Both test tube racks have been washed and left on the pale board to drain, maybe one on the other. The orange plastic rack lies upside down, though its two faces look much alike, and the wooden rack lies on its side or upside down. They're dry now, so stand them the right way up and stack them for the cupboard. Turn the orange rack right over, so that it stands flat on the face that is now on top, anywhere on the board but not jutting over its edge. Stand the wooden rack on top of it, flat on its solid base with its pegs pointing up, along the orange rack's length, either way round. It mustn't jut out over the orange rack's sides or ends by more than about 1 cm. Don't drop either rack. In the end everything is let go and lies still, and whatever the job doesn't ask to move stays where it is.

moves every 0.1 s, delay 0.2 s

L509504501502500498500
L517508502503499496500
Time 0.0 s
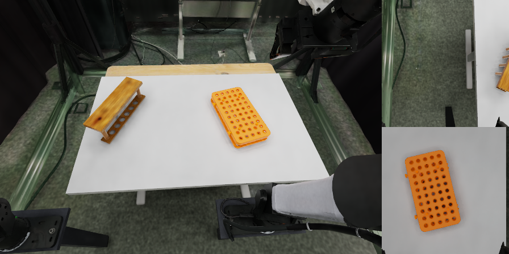C556 R558562341496588547600500507092 L384562325498587549600501503092

L529511503506498494500
L537510502508497492500
L540511501508496490500
L526507499505495491500
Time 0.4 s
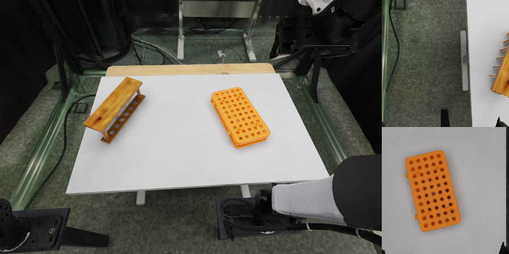C556 R558562341496588547600500507092 L388566327501586550600498502092

L526508500504494491500
L531510503506495490500
L538513502506495488500
L528509500504495490500
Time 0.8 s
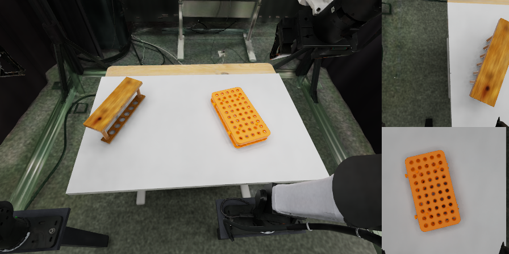C556 R558562341496588547600500507092 L401571328508582557599489501092

L527509500504494489500
L531510503505495488500
L537514502504496487500
L527510500502496489500
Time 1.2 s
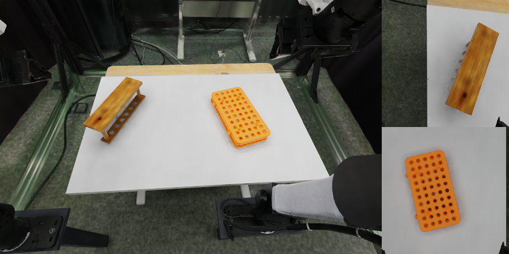C556 R558562341496588547600500507092 L410575329515578561598480501092

L527511500501495489500
L531510503503496488500
L537512503503497486500
L527510501501497489500
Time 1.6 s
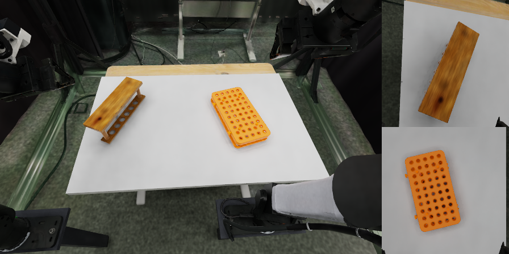C556 R558562341496588547600500507092 L423581331524573564595468500092

L527511501500497488500
L531512503501497487500
L537517502499499486500
L528517501497498490500
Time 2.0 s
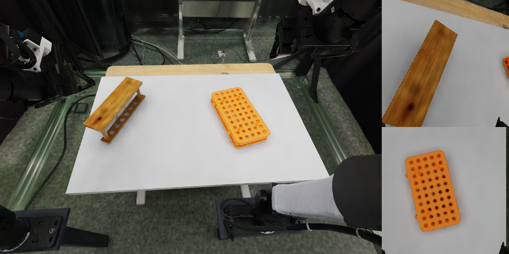C556 R558562341496588547600500507092 L434585332533566567590456498092

L528517502497499489500
L533515503498499487500
L538518502497501486500
L530517500496501489500
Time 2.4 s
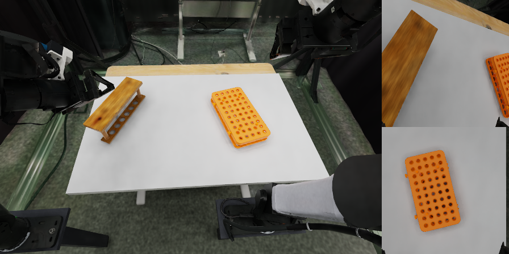C556 R558562341496588547600500507092 L445590334542561567584446497092

L530517500495501489500
L535515500496502487500
L541519499495504485500
L532518497494504488500
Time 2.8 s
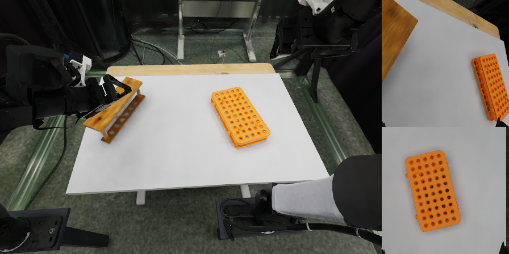C556 R558562341496588547600500507092 L456596336549555567577436496092

L533518497492504489500
L537516498493505487500
L543518499493506485500
L534515497493505488500
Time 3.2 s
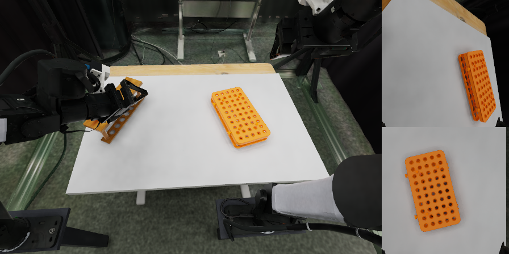C556 R558562341496588547600500507092 L466601337558550564568427495092

L534517495491506489500
L538514497492507487500
L544516499492508486500
L537509499493507488500
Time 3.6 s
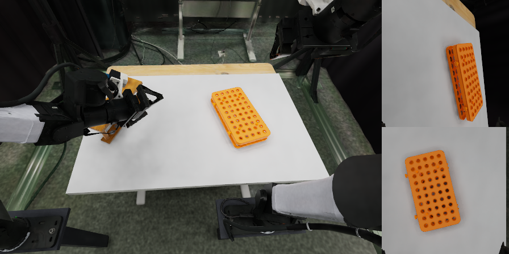C556 R558562341496588547600500507092 L477607338567545559558419497092

L540503501493507487500
L545498504494508484500
L550502504493509483500
L539504500493508488500
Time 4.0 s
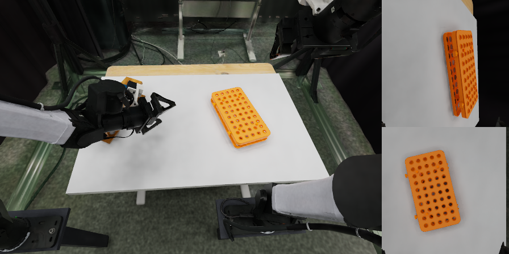C556 R558562341496588547600500507092 L487615339574542553549413500092

L539504499492509488500
L543500502493509487500
L546502503493509486500
L536502499493508489500
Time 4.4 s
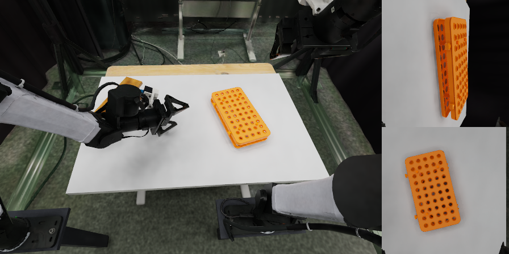C556 R558562341496588547600500507092 L498619340582536545539408503092

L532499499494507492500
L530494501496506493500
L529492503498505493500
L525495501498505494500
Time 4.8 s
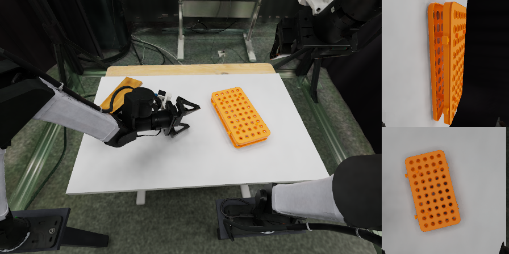C556 R558562341496588547600500507092 L507623342587532539531405508092

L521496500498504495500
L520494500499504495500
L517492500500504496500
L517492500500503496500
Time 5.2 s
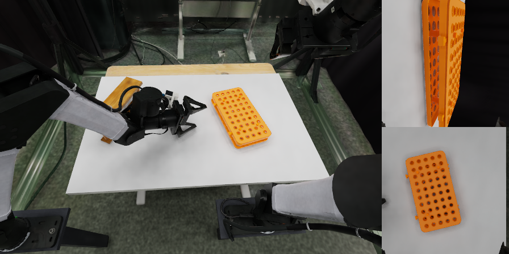C556 R558562341496588547600500507092 L512624343588530536528405510092

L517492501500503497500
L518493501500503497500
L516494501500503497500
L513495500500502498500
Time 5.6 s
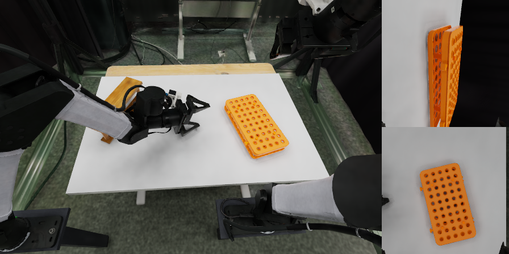C556 R558562341496588547600500507092 L515623343589528536527404509092

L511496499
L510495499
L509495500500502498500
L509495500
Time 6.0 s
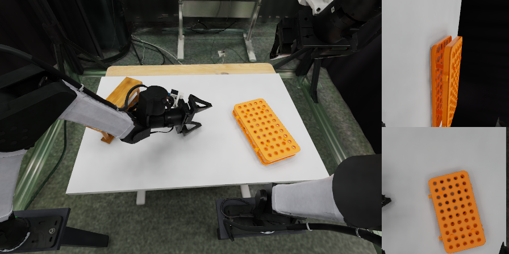C556 R558562341496588547600500507092 L516623343589528535527404509092

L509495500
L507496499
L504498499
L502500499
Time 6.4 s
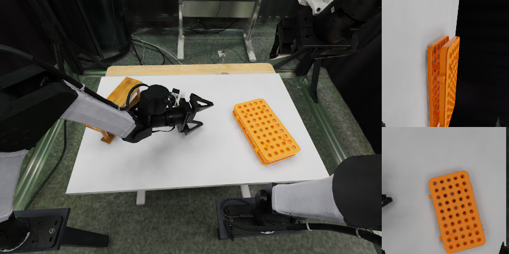C556 R558562341496588547600500507092 L518622344590527535526404509092

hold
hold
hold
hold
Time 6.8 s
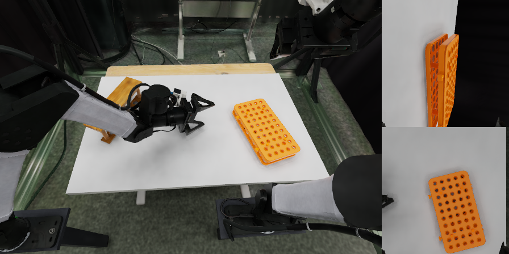C556 R558562341496588547600500507092 L519622344590527534525404509092

L507497492
L513494484
L521494474
L524493472501497499500
L523492476502495499500
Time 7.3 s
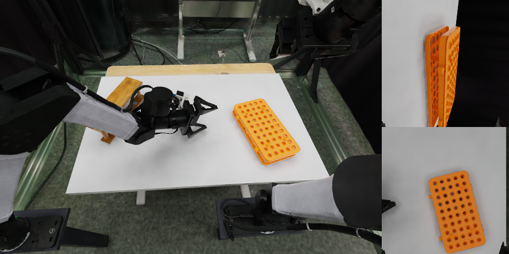C556 R558562341496588547600500507092 L522623339591528531526404509092

L516492485502494499500
L515493495502494499500
L514496502502494499500
L513499504502494499500
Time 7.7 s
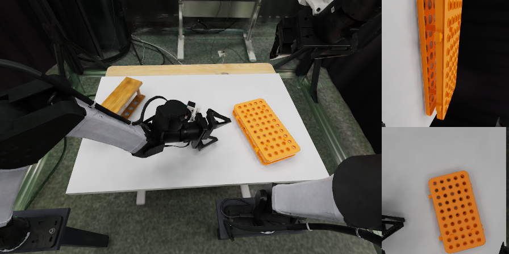C556 R558562341496588547600500507092 L530623328592528528527404509092

L510504502501495500500
L508505502500495501500
L506502503500495501500
L506500505501496500500
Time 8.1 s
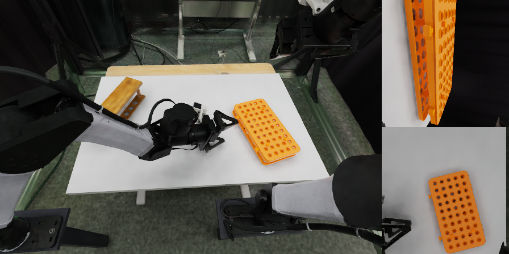C556 R558562341496588547600500507092 L535622327592526531525403508092

L506499507501496500500
L506501509501496500500
L506501508501496500500
L503501507501497500500
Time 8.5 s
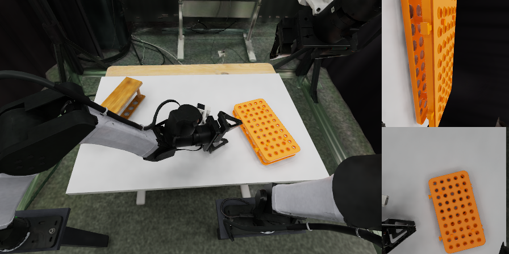C556 R558562341496588547600500507092 L538622327591526531525404508092

L500501505500497501500
L499501505500497501500
L499499505501497500500
L499498505501497500500
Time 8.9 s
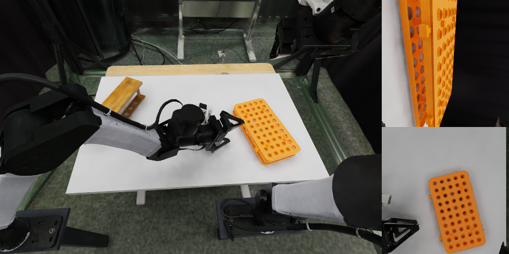C556 R558562341496588547600500507092 L540623327591527532525404509092

L498499505501497500500
L499499504
L499499503
L499499502
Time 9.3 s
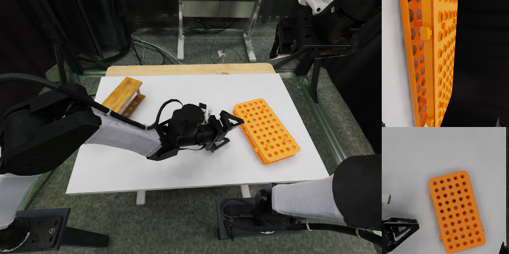C556 R558562341496588547600500507092 L540623328591527533526404509092

hold
hold
hold
hold
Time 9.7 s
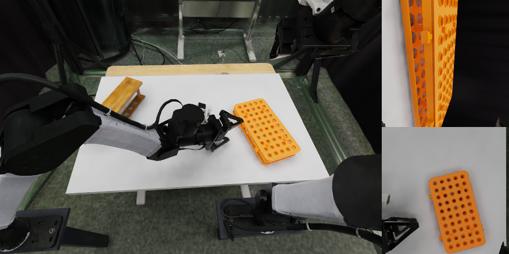C556 R558562341496588547600500507092 L539623329590527534526404509092

L504499500
L508499501
L517500502
L523504502500502501500
L526506503
L526506504
L525504505
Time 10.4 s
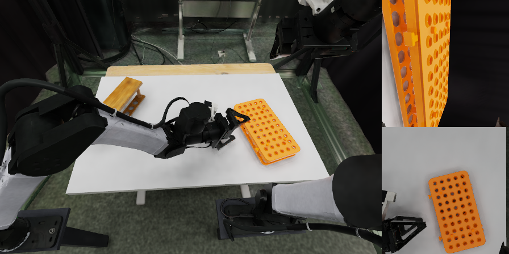C556 R558562341496588547600500507092 L545622330590526534525403508092

L524503505
L522503505
L521503506
L519504506
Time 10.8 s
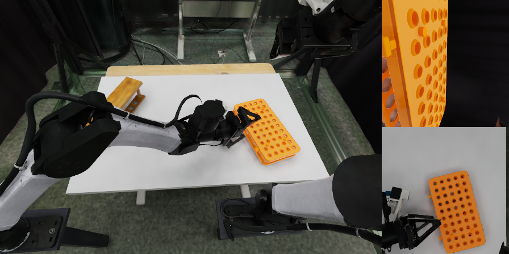C556 R558562341496588547600500507092 L554622332591526533525403508092

L517504505
L512504503
L508502501
L505502500
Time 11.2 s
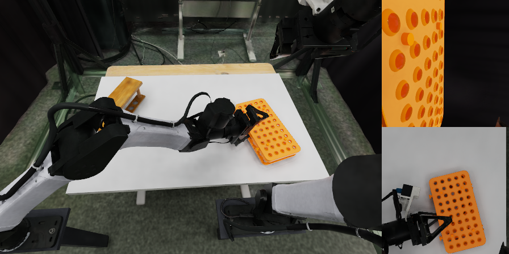C556 R558562341496588547600500507092 L560623334591526533525404507092

L503502500
L502502499499500500488
L503502499499500500488
L503501500499500500474
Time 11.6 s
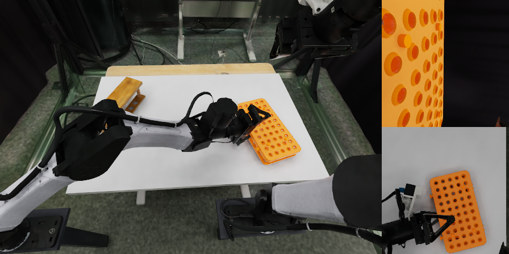C556 R558562341496588547600500507092 L561623335591526533525404507089

L504499500500500500479
L503497500500500500470
L503497500500500500479
L503497500500501499470
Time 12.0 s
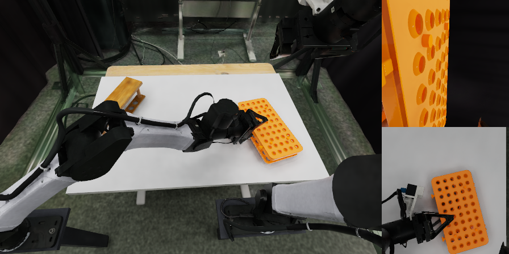C556 R558562341496588547600500507092 L562624335590527533526404508056

L503498501500500499479
L502499500500500500470
L501499500500500500479
L501498500500500500485
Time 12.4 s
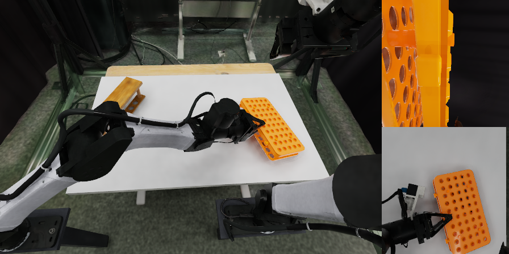C556 R558562341496588547600500507092 L563624335590527533526404508018

L501499500500501500485
L501499500500501500485
L500493500
L500487500
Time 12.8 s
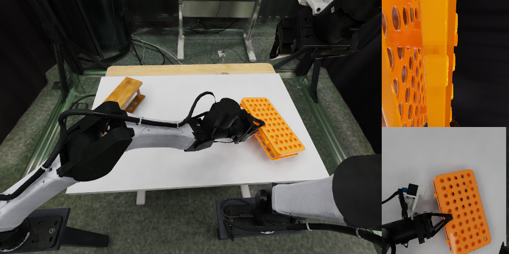C556 R558562341496588547600500507092 L563624335590527533526404508015

L500472500
L499459500
L499454499
L499449499501500496490
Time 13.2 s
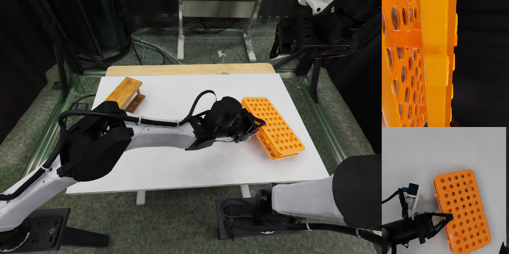C556 R558562341496588546600500507092 L563623335590529533528404509015

L500452500502500495490
L501454500502500494490
L501454500503501493490
L501455500503501493490
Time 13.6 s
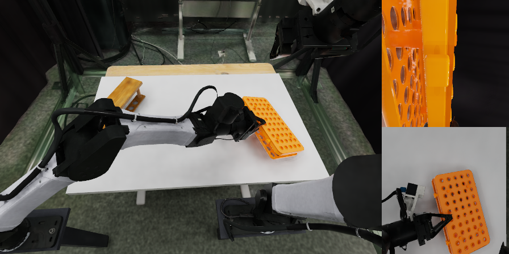C556 R558562341496588546600500507092 L562621335589533532531406511015

L501455500503500493490
L501455500503500494490
L501459500502500494490
L500472500502501496488
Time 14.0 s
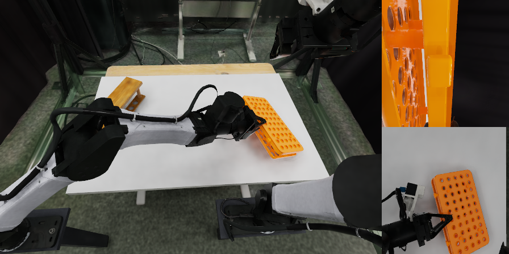C556 R558562341496588546600500507092 L563619335589532533530405510014

L500486500501501498488
L500495500501500499488
L500497500
L500497500
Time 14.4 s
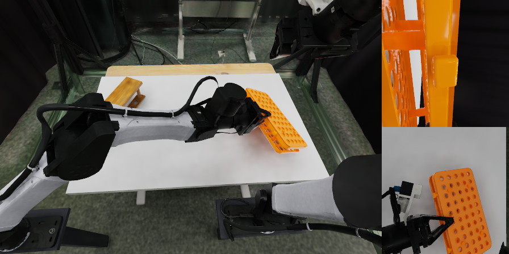C556 R558562341496588546600500507092 L563611335590528533526404509013

L500497500
L500497500
L500498500
L500498500
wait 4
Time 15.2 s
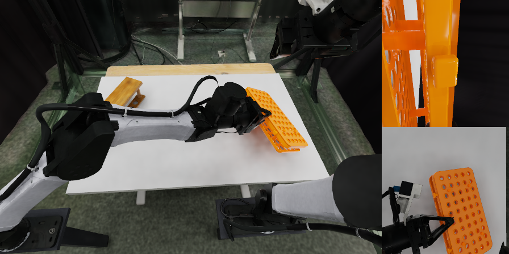C556 R558562341496588546600500507092 L563610335590527533526404508013

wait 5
L497500500502500502490
L494499499505500504490
L487496498512499507490
L482494498517498510490
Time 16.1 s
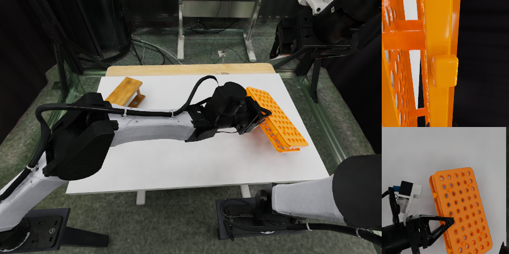C556 R558562341496588546600500507092 L563610335590527533526404507013

L479493499521497513490
L478493500523497515490
L477495502524497517490
L476498503525497518490
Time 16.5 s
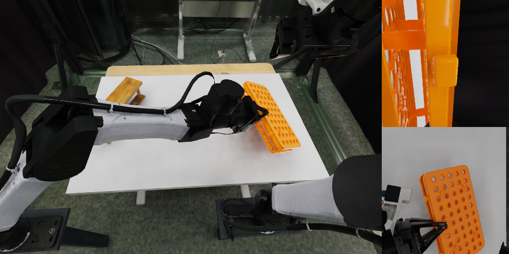C556 R558562341496588546600500507092 L559606333589529537533406495013

L476500503525497519490
L476503503524497520490
L477503503524497521490
L477502504523498521490
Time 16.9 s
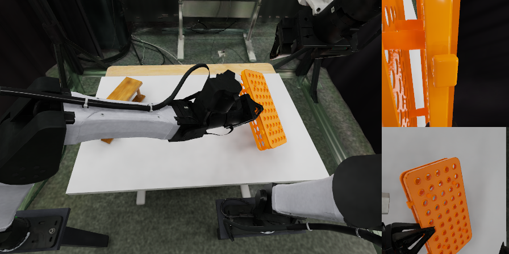C556 R558562341496588546600500507092 L551600333583532545547416472013

L478502504523498522490
L478502505523498522490
L479504505523498522490
L479507505522499523490
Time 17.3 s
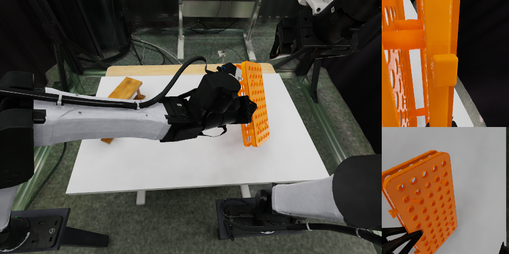C556 R558562341496588546600500507092 L545597332577535553561435455013

L480510506521499524490
L481512507521499525490
L482513507521499525490
L482515507520499526490
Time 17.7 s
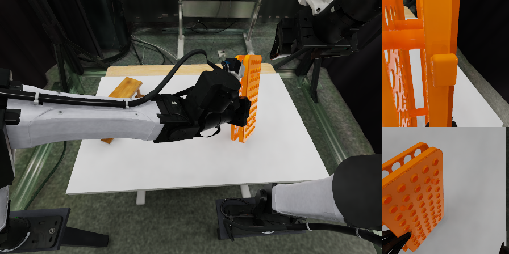C556 R558562341496588546600500507092 L540594332571537559570458442013

L483517507520499526490
L484518508520499526490
L484519509519500526490
L485523509518500528490
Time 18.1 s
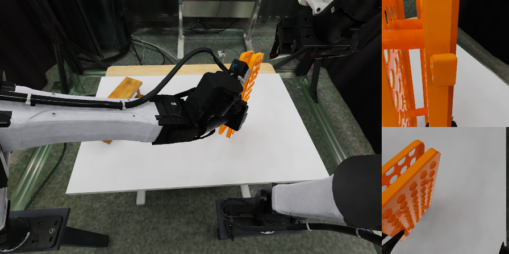C556 R558562341496588546600500507092 L537594333564539566575486435013

L486526510518500528490
L487528510518499528490
L489533510517499529490
L491539511516499530490
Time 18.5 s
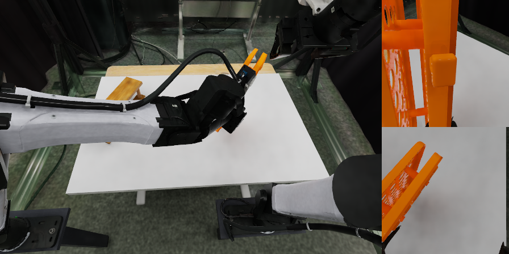C556 R558562341496588546600500507092 L534595335557540571573514433013

L493545512515500532490
L494551513514500533490
L497551514514500533490
L498546514514500532490
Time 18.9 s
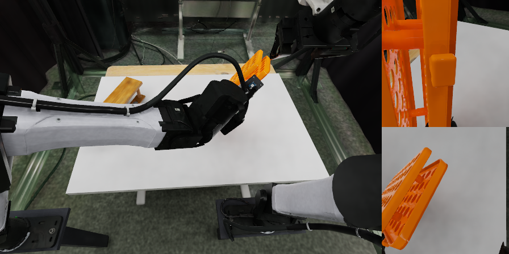C556 R558562341496588546600500507092 L531597337550540577565540436013

L499543514514500531490
L498542514514500531490
L498544514514500531490
L498546514513499532490
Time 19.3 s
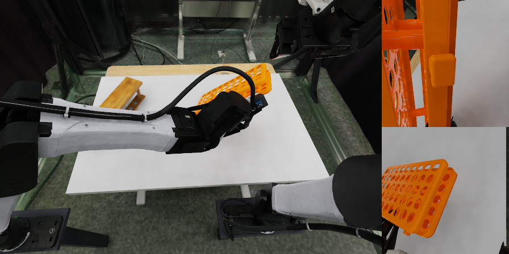C556 R558562341496588546600500507092 L532604339542542581550564441013

L498546514512499533490
L498545514512499533490
L498544514512500532490
L497544514511499533490
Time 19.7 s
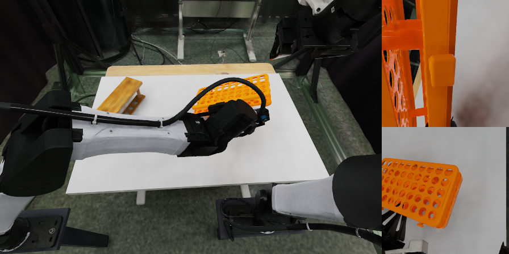C556 R558562341496588546600500507092 L533610342533541585529581449013

L496546513509499531490
L496547511508499528490
L494541509506498521490
L493540506504497516490
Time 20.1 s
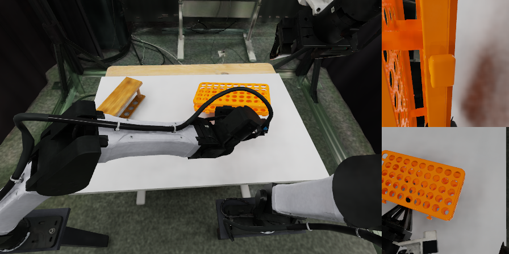C556 R558562341496588546600500507092 L534616346526540588505590458013

L493538505503497511490
L495537505502496508490
L494539504501496508490
L494540504500496508490
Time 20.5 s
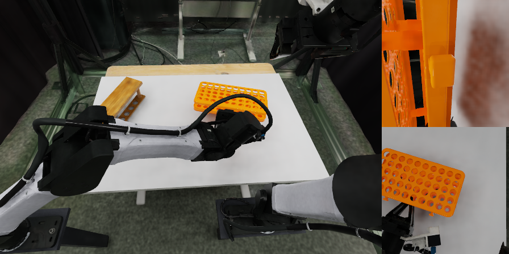C556 R558562341496588546600500507092 L534619347523539589495592461013

L493540503500496507490
L494538503500496506490
L494536503501496505490
L494534503501496505490
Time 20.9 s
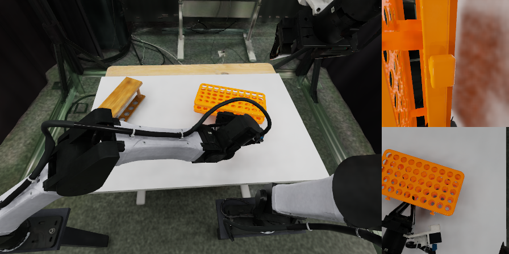C556 R558562341496588546600500507092 L534623347522539589493592462013

L493533503500496505490
L492532502500496506490
L493532502500497506490
L493532502500496506490
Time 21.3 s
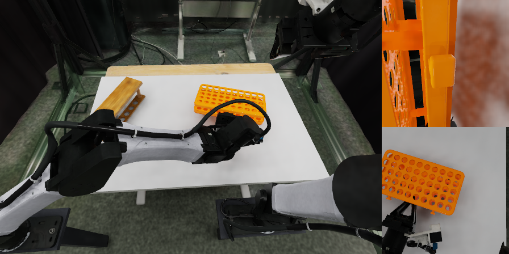C556 R558562341496588546600500507092 L534623347522538590493592462013

L492533502500496506490
L493530502500497505490
L495521501499498504490
L497509501
hold
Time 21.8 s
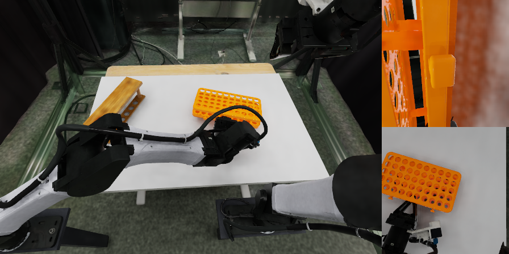C556 R558562341496588546600500507092 L533630347518539590490592462013

hold
hold
hold
hold
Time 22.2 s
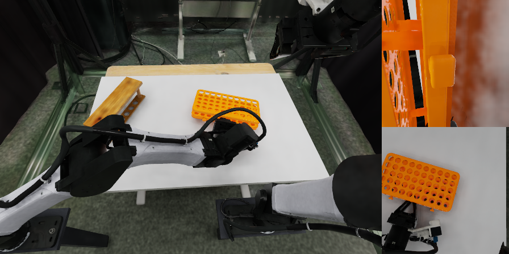C556 R558562341496588546600500507092 L533631347517540590489592462013

hold
L500501500500500499514
L500500500500500500508
L500501500500500500506
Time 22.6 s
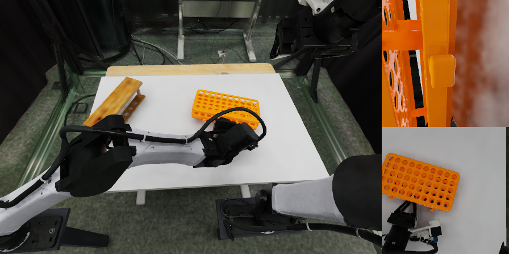C556 R558562341496588546600500507092 L533631347517540590489592462013

hold
L500502499
L500503499
L500503499
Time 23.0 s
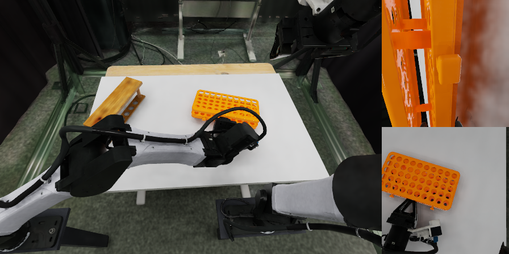C556 R558562341496588546600500507092 L533631348517539590490592462021

L500502500
L500502500
L500504499497501501500
L500506499494501501500
L500507494492501501500
L503504490492501499500
L502499484494501498500
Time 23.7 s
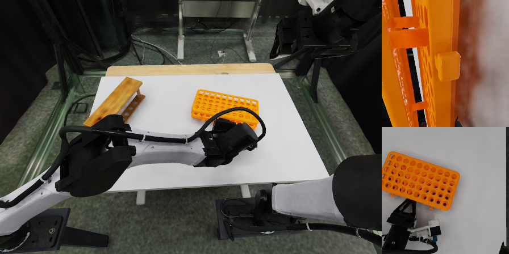C556 R558562341496588546600500507092 L532632347516542589487590459021

L501493480496501497500
L497479478497500497500
L491466478497500498500
L481457490498498497500
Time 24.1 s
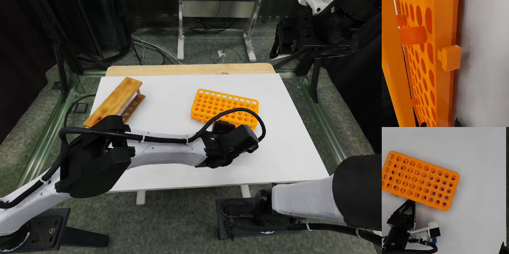C556 R558562341496588546600500507092 L531634344515547587487588454021

L472454502498496496500
L469460507498495497500
L465469513497494498500
L459477519496493499500
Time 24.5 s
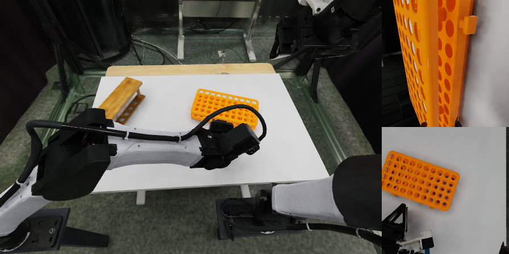C556 R558562341496588546600500507092 L526625340514549586488587452021

L454480521496492499500
L466483515496495498500
R495503502501501501460 L468481513496495498500
R490505504502501503460 L465482512496495498500
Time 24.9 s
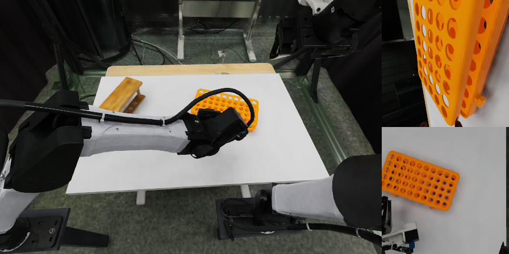C556 R558562341496588546600500507092 L515620345507551586492586450021

R486508505503502504467 L458482516495494498500
R488506502502502504485 L466484513496495498500
R480509504503503507493 L466484514496495497500
R472513508505504509500 L464486512496496498500
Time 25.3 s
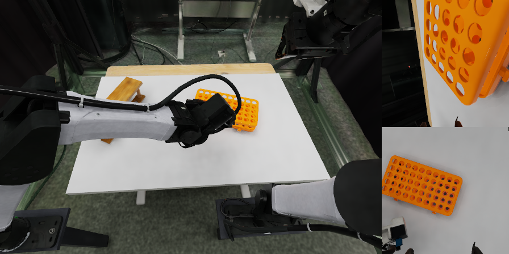C556 R556564343495587548600502507042 L506616350502553585496585447021

R464518510506504512500 L457486514495495498500
R474514505503505510500 L466486512496496498500
R473515504502505511500 L466485511496496498500
R469515507504505513500 L465487510496496498500
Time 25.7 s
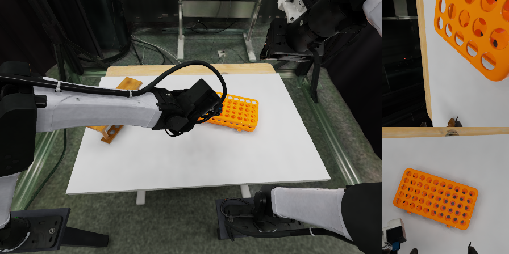C556 R548568347489583555599509506038 L495613355498555583501584445021

R463519508504505515500 L458487513495494498500
R473516503501505512500 L465488511496495498500
R472516503500505513500 L465487511496495498500
R469516506502504515500 L463488509495496498500
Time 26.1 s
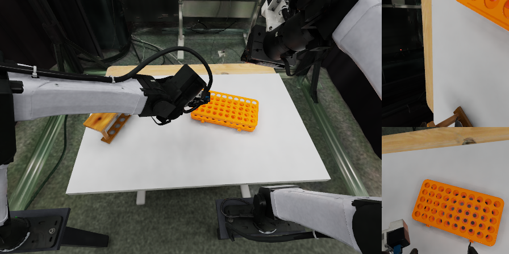C556 R538573350482578560598520504038 L485610360493557582505582443021

R463520506503503517500 L457487512495495498500
R474517501500503513500 L466488509496496498500
R473517499499502513500 L467488508496496498500
R470515502501502515500 L465490508495497498500
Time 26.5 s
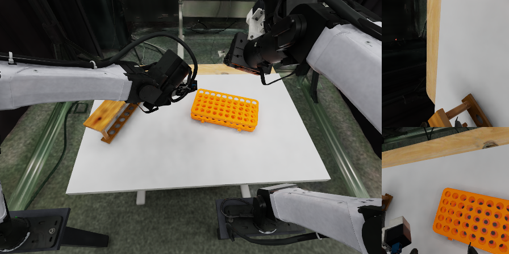C556 R528578354473572564594533503038 L475607365488559580511580442021

R464520502500501517500 L458488512495495497500
R475517498498501513500 L466488508496497498500
R476518498497501513500 L467488507497497498500
R472519500498500515500 L467489507496497498500
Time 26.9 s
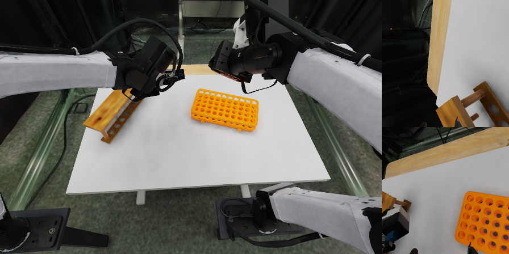C556 R518582356464565567589546504038 L464604370484562577517579441021

R466524499497499516500 L459488510495496499500
R475524496495499512500 L467489508496498499500
R477525495494499512500 L470485509497498498500
R474523496495498514500 L470481510497498497500
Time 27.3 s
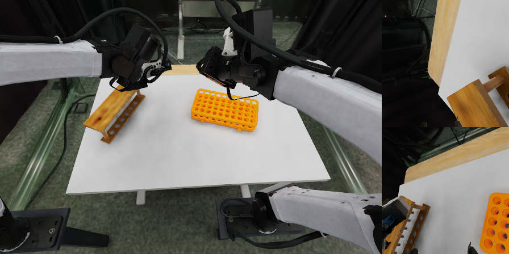C556 R510586358455557568581558505038 L453603374479564574522576439021

R469526495495497516500 L463477515498497496500
R477525493493497511500 L472475513500498496500
R478525492492497511500 L473475512500498496500
R475521493494497513500 L473475512499498496500
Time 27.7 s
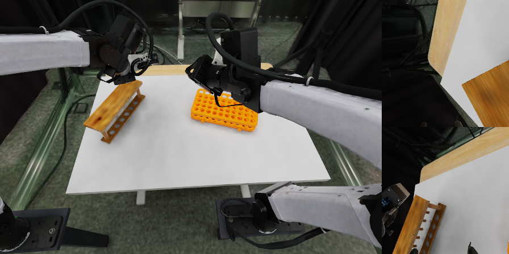C556 R502591358446550567572569507038 L442603378475567570527574438021

R471525491494495515500 L466474516499497495500
R479525490492496511500 L472478513500498496500
R480526488491496511500 L473482512499498497500
R476523488493495513500 L472484512498498497500
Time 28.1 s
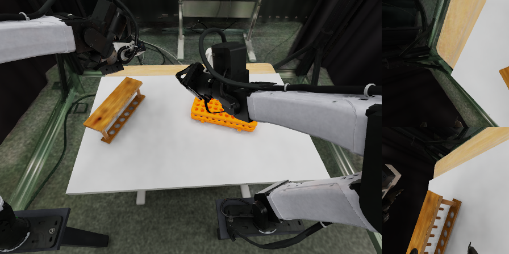C556 R494595357437543565562578508038 L432598383473569567533572440021

R473526487492494514500 L467483516498497496500
R470534483488492516500 L468489515497497497500
R468535481487490518500 L474497512496499498500
R476531482487492513500 L487505507495501499500
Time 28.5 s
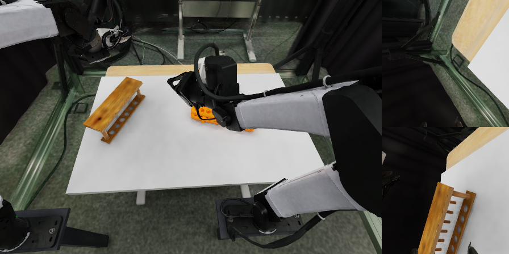C556 R487599356429534561549587509038 L422591388471569566540572443021

R476533479485491512500 L495507503495502499500
R472528479487490516500 L500506501496503499500
R477526481489491512500 L500505500497503499500
R479532479485490509500 L499505500497503500500
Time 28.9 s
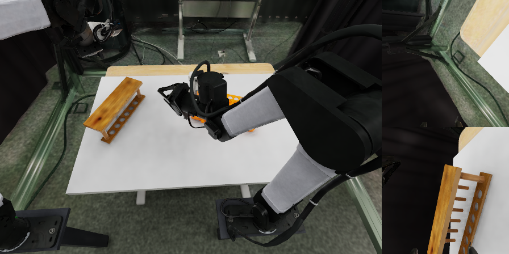C556 R478606353419524553532595507038 L417590390470570564542570443021

R479524482488491510500 L499505500497503500500
R478522483489491510500 L499504500498502500500
R479520488490492507500 L499503500
R480511494493494505500 L499502500
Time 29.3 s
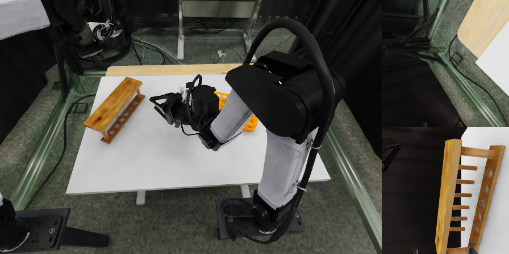C556 R471613348412517544519598500038 L417591390472571564542569441021

R480504499496496504500
R481499500498496504500
R484500501499497504500
R488499501500498503500
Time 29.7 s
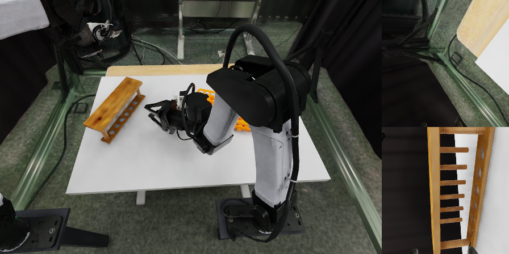C556 R466618346409517538516599493038 L417591390472572564541569440021

R488500502
R487499503
R486499504
R488500504
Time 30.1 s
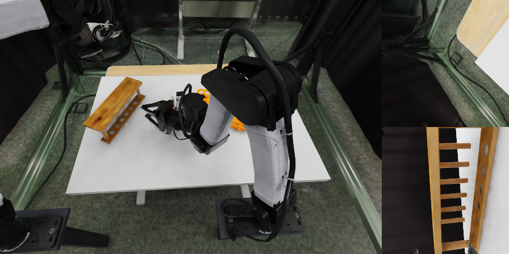C556 R464618346408516536514599492038 L417591390472572564541569440021

R491500503
R494501503
R495501503
R495501502
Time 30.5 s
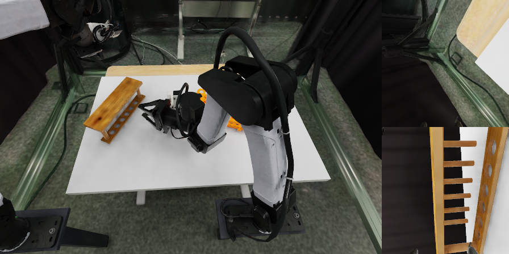C556 R462618346408515535513599493038 L417591390472572564541569440021

R495501502
R496501502
R498501502
hold
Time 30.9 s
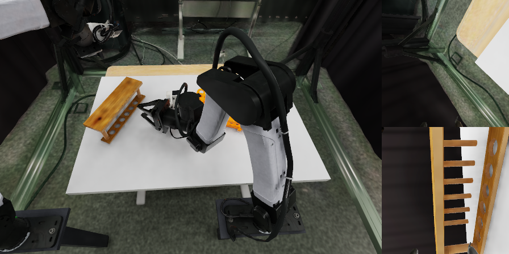C556 R461618346407514535513599493038 L417591390472572564541569440021

hold
hold
hold
R494500502
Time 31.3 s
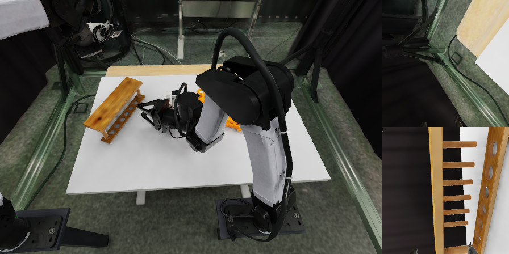C556 R460618347408515536513599493038 L417591390472572564541569440021

R487501503
R476501506
R470502509500499500500
R470502511
R473502512
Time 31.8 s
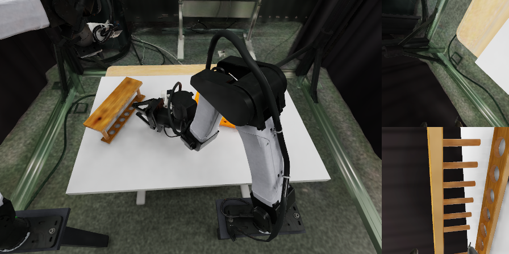C556 R455619348407515534513599493038 L417591390472572564541569440021

R478502511
R481502509
R488501507
R493501505
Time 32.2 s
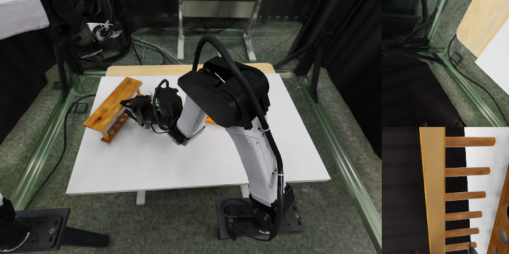C556 R445620351407515534513599493038 L417591390472572564541569440021

R497501503
R499501502
R500501501500500500490
R500501501500500500490
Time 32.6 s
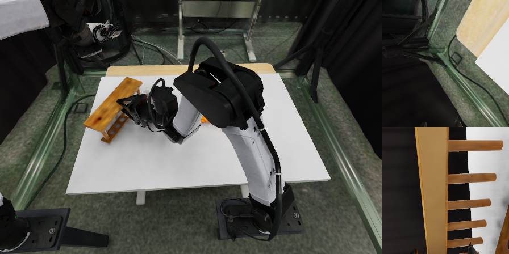C556 R442620352407515534513599493038 L417591390472572564541569440021

R500501500500500500495
hold
hold
hold
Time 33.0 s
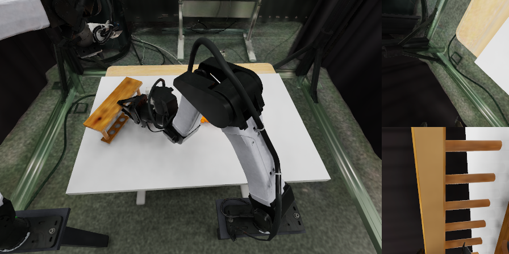C556 R442620352407515534513599493028 L417592390472572564541569440021

R500500500500500500471
R500499500500500500471
R502507499498501498488
R503507499498501498488
R503506499498500498488
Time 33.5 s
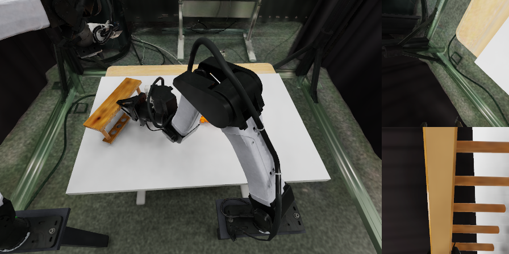C556 R441618353407513534511599494013 L417592390472572564541569440021

R503500499
R503493499
R503478499
R503465499
R503459499
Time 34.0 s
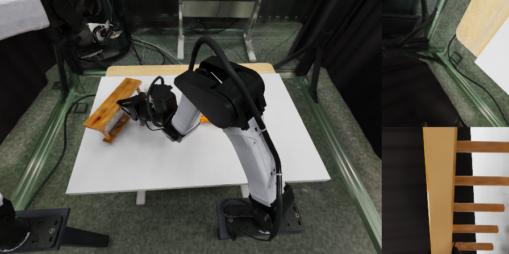C556 R442618353407515534514599493013 L417592390472572564541569440021

R502455500503501505490
R501458501505501506490
R501463501506500506490
R500468500505500506490
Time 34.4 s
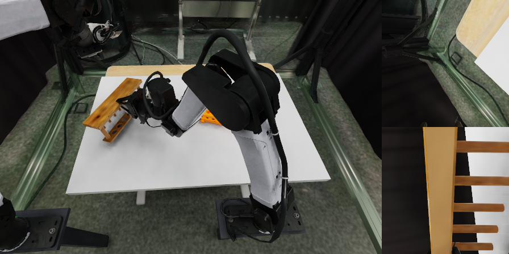C556 R442616352408522534518598488013 L417592390472572564541569440021

R500469499505499506490
R500469499505499506490
R500469499506499506490
R500473499505499505490
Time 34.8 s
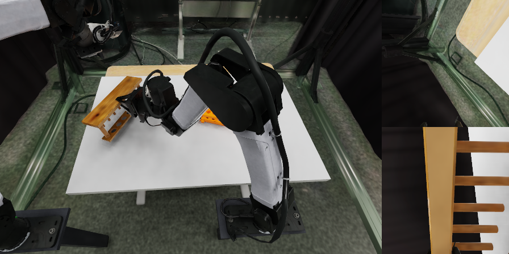C556 R442614353408521534518598488013 L417592390472572564541569440021

R500482499504499504490
R501493499
hold
R501502500
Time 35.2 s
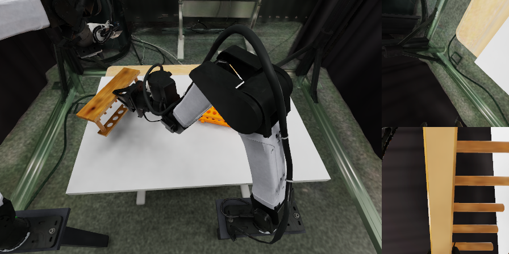C556 R442607353408515535513599493013 L417592390472572564541569440021

hold
hold
hold
hold
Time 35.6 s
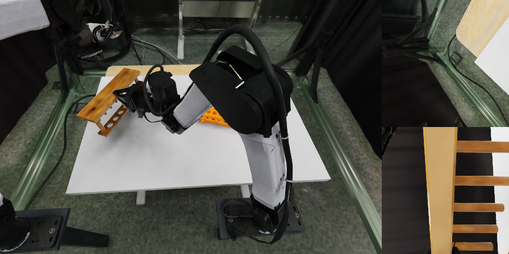C556 R442607352407515535513599493013 L417592390472572564541569440021

hold
hold
R503499500501500497490
R507498500503499494490
R515493500507497488490
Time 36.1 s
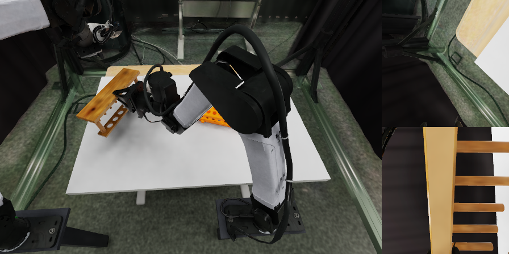C556 R442607352407515534513599493013 L417592390472572564541569440021

R522486501511495484490
R528481502516494482490
R528479502519492481490
R527481501519491480490
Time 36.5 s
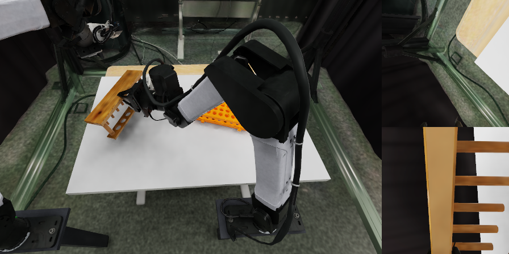C556 R447608352410529532528596494013 L417592390472572564541569440021

R526480502520490480490
R523474506522490481490
R521467510523489482490
R521465511524489482490
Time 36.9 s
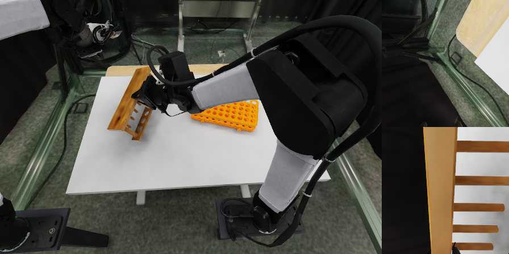C556 R459608349417549528552585505013 L417592390472572564541569440021

R523467513524490482490
R525470513523491480490
R526472514523491479490
R526472515523491479490
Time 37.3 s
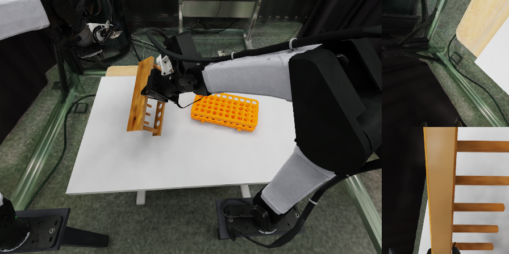C556 R468603349426562526567570523013 L417592390472572564541569440021

R527472515523492479490
R528473515522492478490
R529473514521492478490
R530475515521492477490
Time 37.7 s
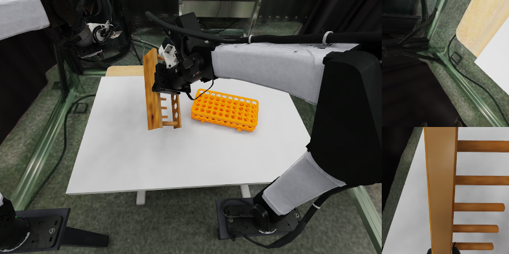C556 R477599349439573530578549540013 L417592390472572564541569440021

R531476515521492477490
R532481514520493476490
R533484514520493476490
R533489513519493475490
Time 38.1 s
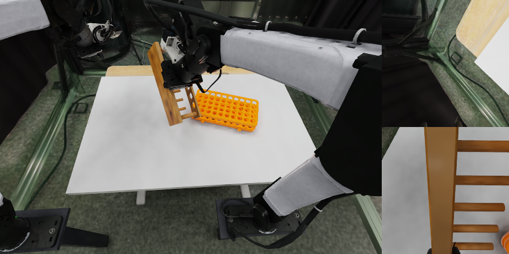C556 R486595350453580536581524553013 L417592390472572564541569440021

R535492512519493475490
R536497510517494474490
R539503507516494473490
R541511506514495471490
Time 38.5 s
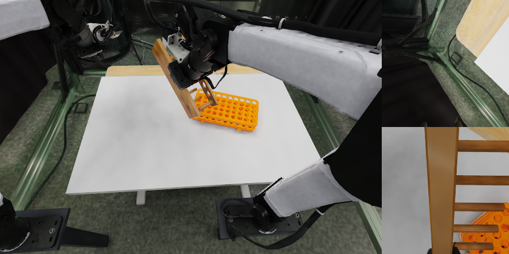C556 R494592352466581547578496562013 L417592390472572564541569440021

R541514505514495471490
R541514506514496471490
R542515504513496470490
R542516504513496470490
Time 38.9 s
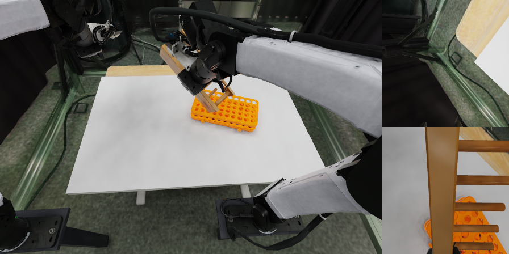C556 R504594353481579559569469565013 L417592390472572564541569440021

R543518504513496470490
R543521503512496469490
R544523502512496469490
R543525501511497469490
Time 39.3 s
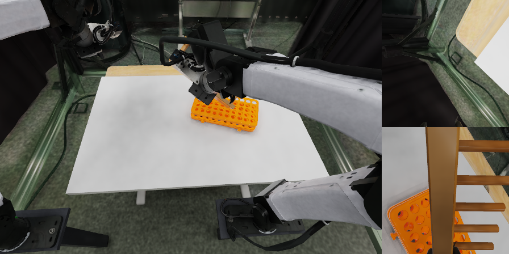C556 R514599355494571570555443562013 L417592390472572564541569440021

R541524499509498470490
R533520498505499475490
R529517498504499478490
R525513500504500481490
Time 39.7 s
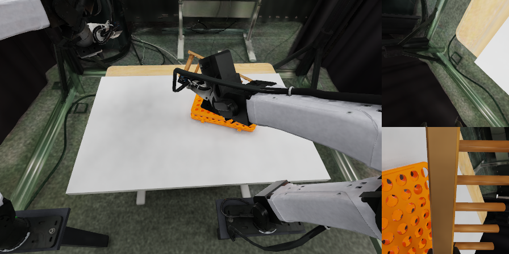C556 R522605356504560580538425555013 L417592390472572564541569440021

R524513499504500483490
R522513498502501485490
R520512497501502487490
R516509498500502489490
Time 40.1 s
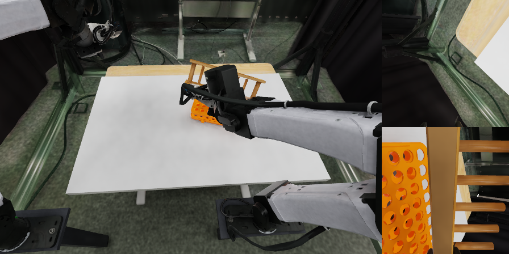C556 R529609357510553584522416550013 L417592390472572564541569440021

R515509499501502490490
R516510499501502491490
R517513498500503490490
R516513497499503491490
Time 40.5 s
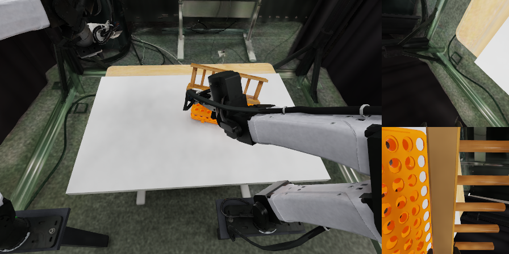C556 R531610357512548587516413547013 L417592390472572564541569440021

R512511497498503492490
R511511497497503494490
R510510498497504495490
R509510498498504496490
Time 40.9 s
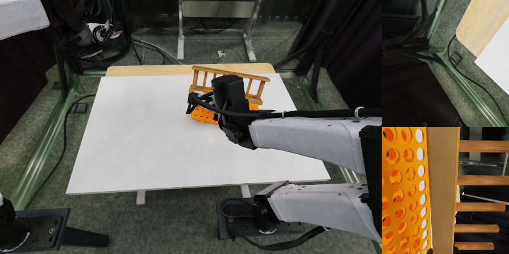C556 R533610357513546588512411545013 L417592390472572564541569440021

R509510498498504496490
R508509498498503497490
R506505499498502498490
R503502500
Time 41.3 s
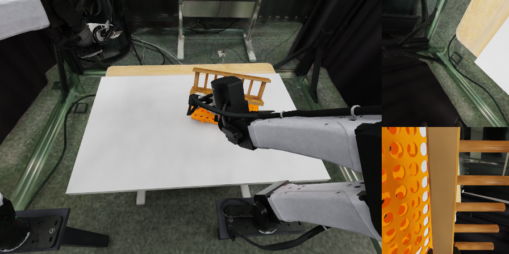C556 R534612357515546587510411545013 L417592390472572564541569440021

hold
hold
hold
hold
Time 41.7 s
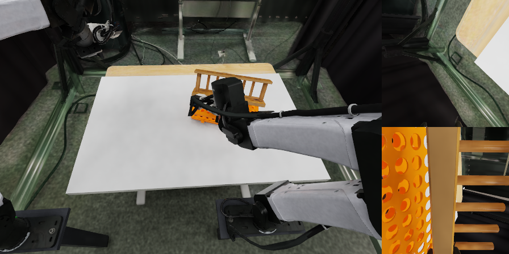C556 R535613356517547587509412546013 L417592390472572564541569440021

hold
hold
R499501503501501500490
R500503505
R502507509501503501490
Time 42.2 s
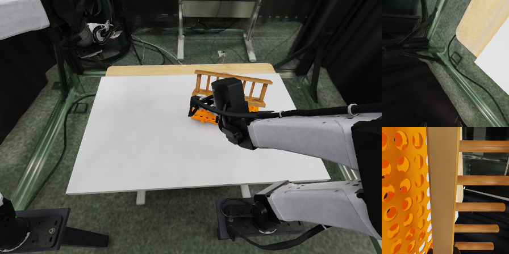C556 R536613356518547586509412547013 L417592390472572564541569440021

R503510512501504502490
R504512513501504502490
R502509512502504502490
R501503509502503502490
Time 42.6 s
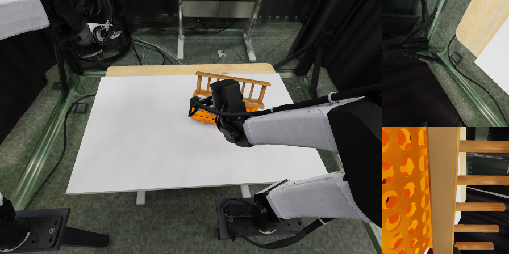C556 R536617358519548585509412547013 L417592390472572564541569440021

R499502506502502502490
R499501506503502502490
R499501505502502502490
R500501503
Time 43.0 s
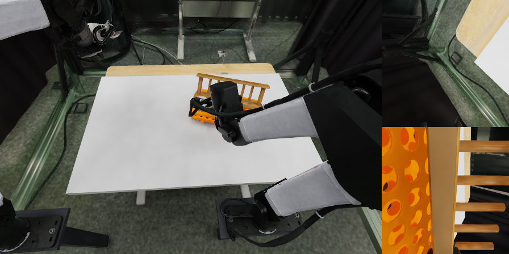C556 R537621360522548585511412547013 L417592390472572564541569440021

hold
hold
R500500502501501501514
R500500502501501501514
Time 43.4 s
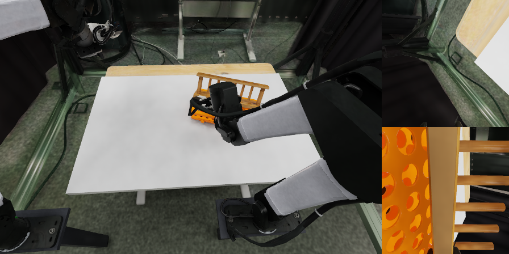C556 R537621361522548585512412546013 L417592390472572564541569440021

R500500501501500501511
R499499501
hold
hold
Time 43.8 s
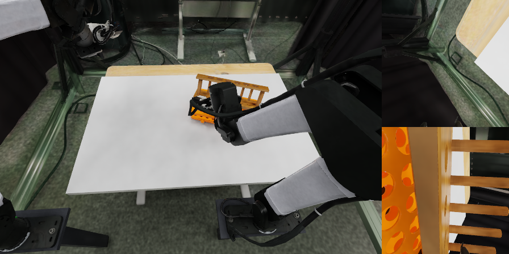C556 R537621361522547585512412545026 L417592390472572564541569440021

R498502498
R498504496
R498505493
R498506490
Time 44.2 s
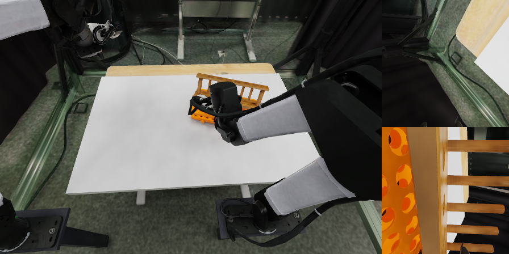C556 R537621362522546586513411544026 L417592390472572564541569440021

R500507490
R499505491
R499504492
R499504493
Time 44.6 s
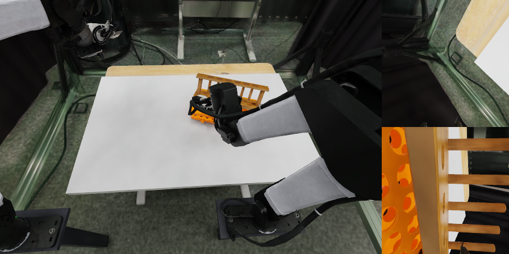C556 R537621361522546586514411544026 L417592390472572564541569440021

R499504493
R499503493
R499502495
R499499497
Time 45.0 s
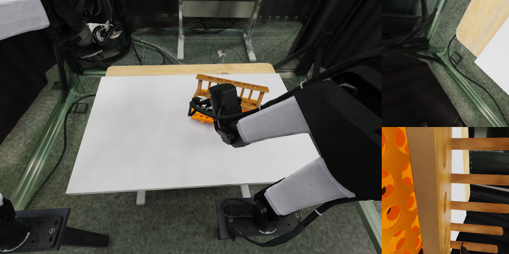C556 R537622360523547586514412545026 L417592390472572564541569440021

R500498499
hold
hold
hold
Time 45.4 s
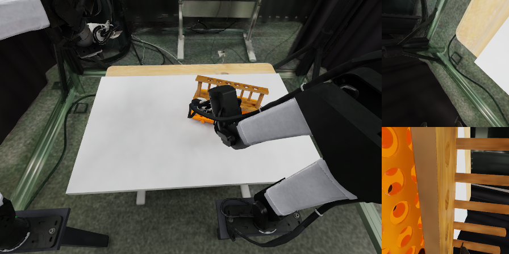C556 R537622359522547586513412545026 L417592390472572564541569440021

R499500497
R499500495
R497500489
R496500486
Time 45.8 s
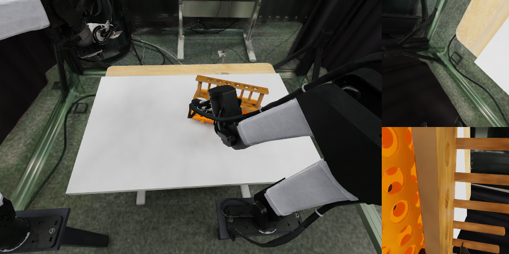C556 R537622359522547586513412545026 L417592390472572564541569440021

R495498482
R496495480
R496486477
R496477476
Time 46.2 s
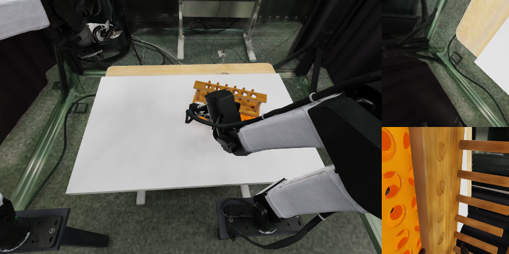C556 R535621354521547586512412546026 L417592390472572564541569440021

R496461478502503502500
R495449483504503503500
R492444494507503505500
R490447501508503507500
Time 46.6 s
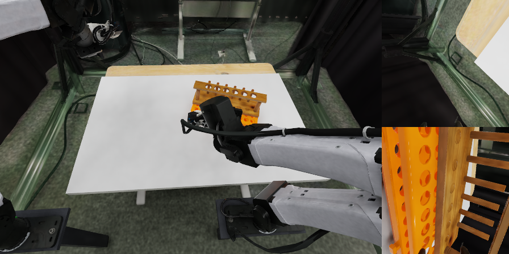C556 R535617342523551583507414551026 L417592390472572564541569440021

R493467504505503505500
R494480505504502504500
R495487506503502503500
R495489505503501502500
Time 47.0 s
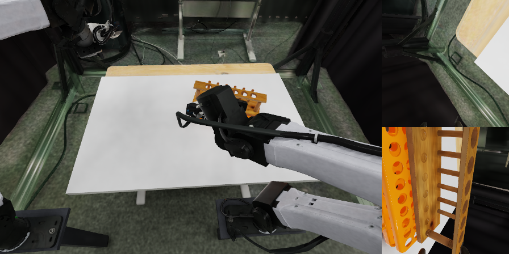C556 R534605340523549584511413547026 L417592390472572564541569440021

R495489506502501502500
R495489506
R496491505
R498497503
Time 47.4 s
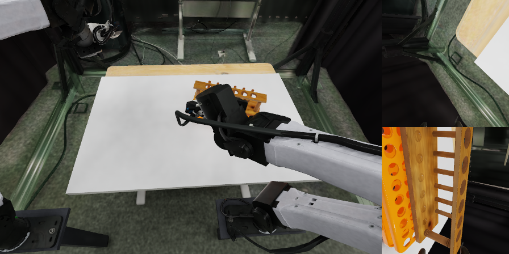C556 R533603341523548585513412546026 L417592390472572564541569440021

hold
hold
hold
hold
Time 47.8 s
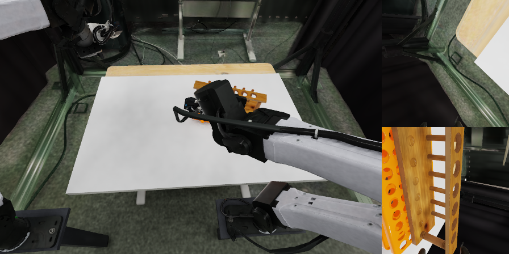C556 R532602341523547585513412545026 L417592390472572564541569440021

hold
hold
hold
hold
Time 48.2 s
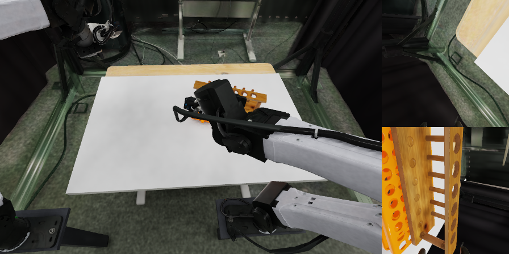C556 R532602342523547585513412545026 L417592390472572564541569440021

hold
hold
hold
hold
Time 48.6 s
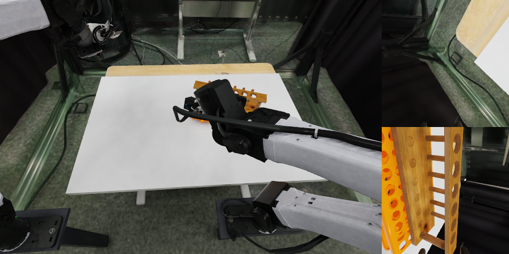C556 R532602342523547585513412545026 L417592390472572564541569440021

hold
hold
hold
hold
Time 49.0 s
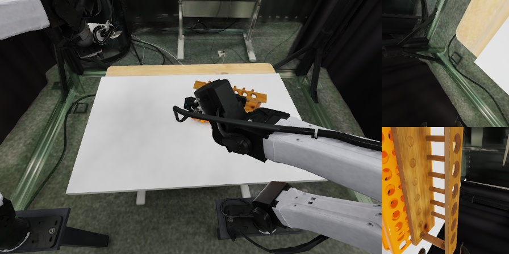C556 R532602342523547585513412545026 L417592390472572564541569440021

done
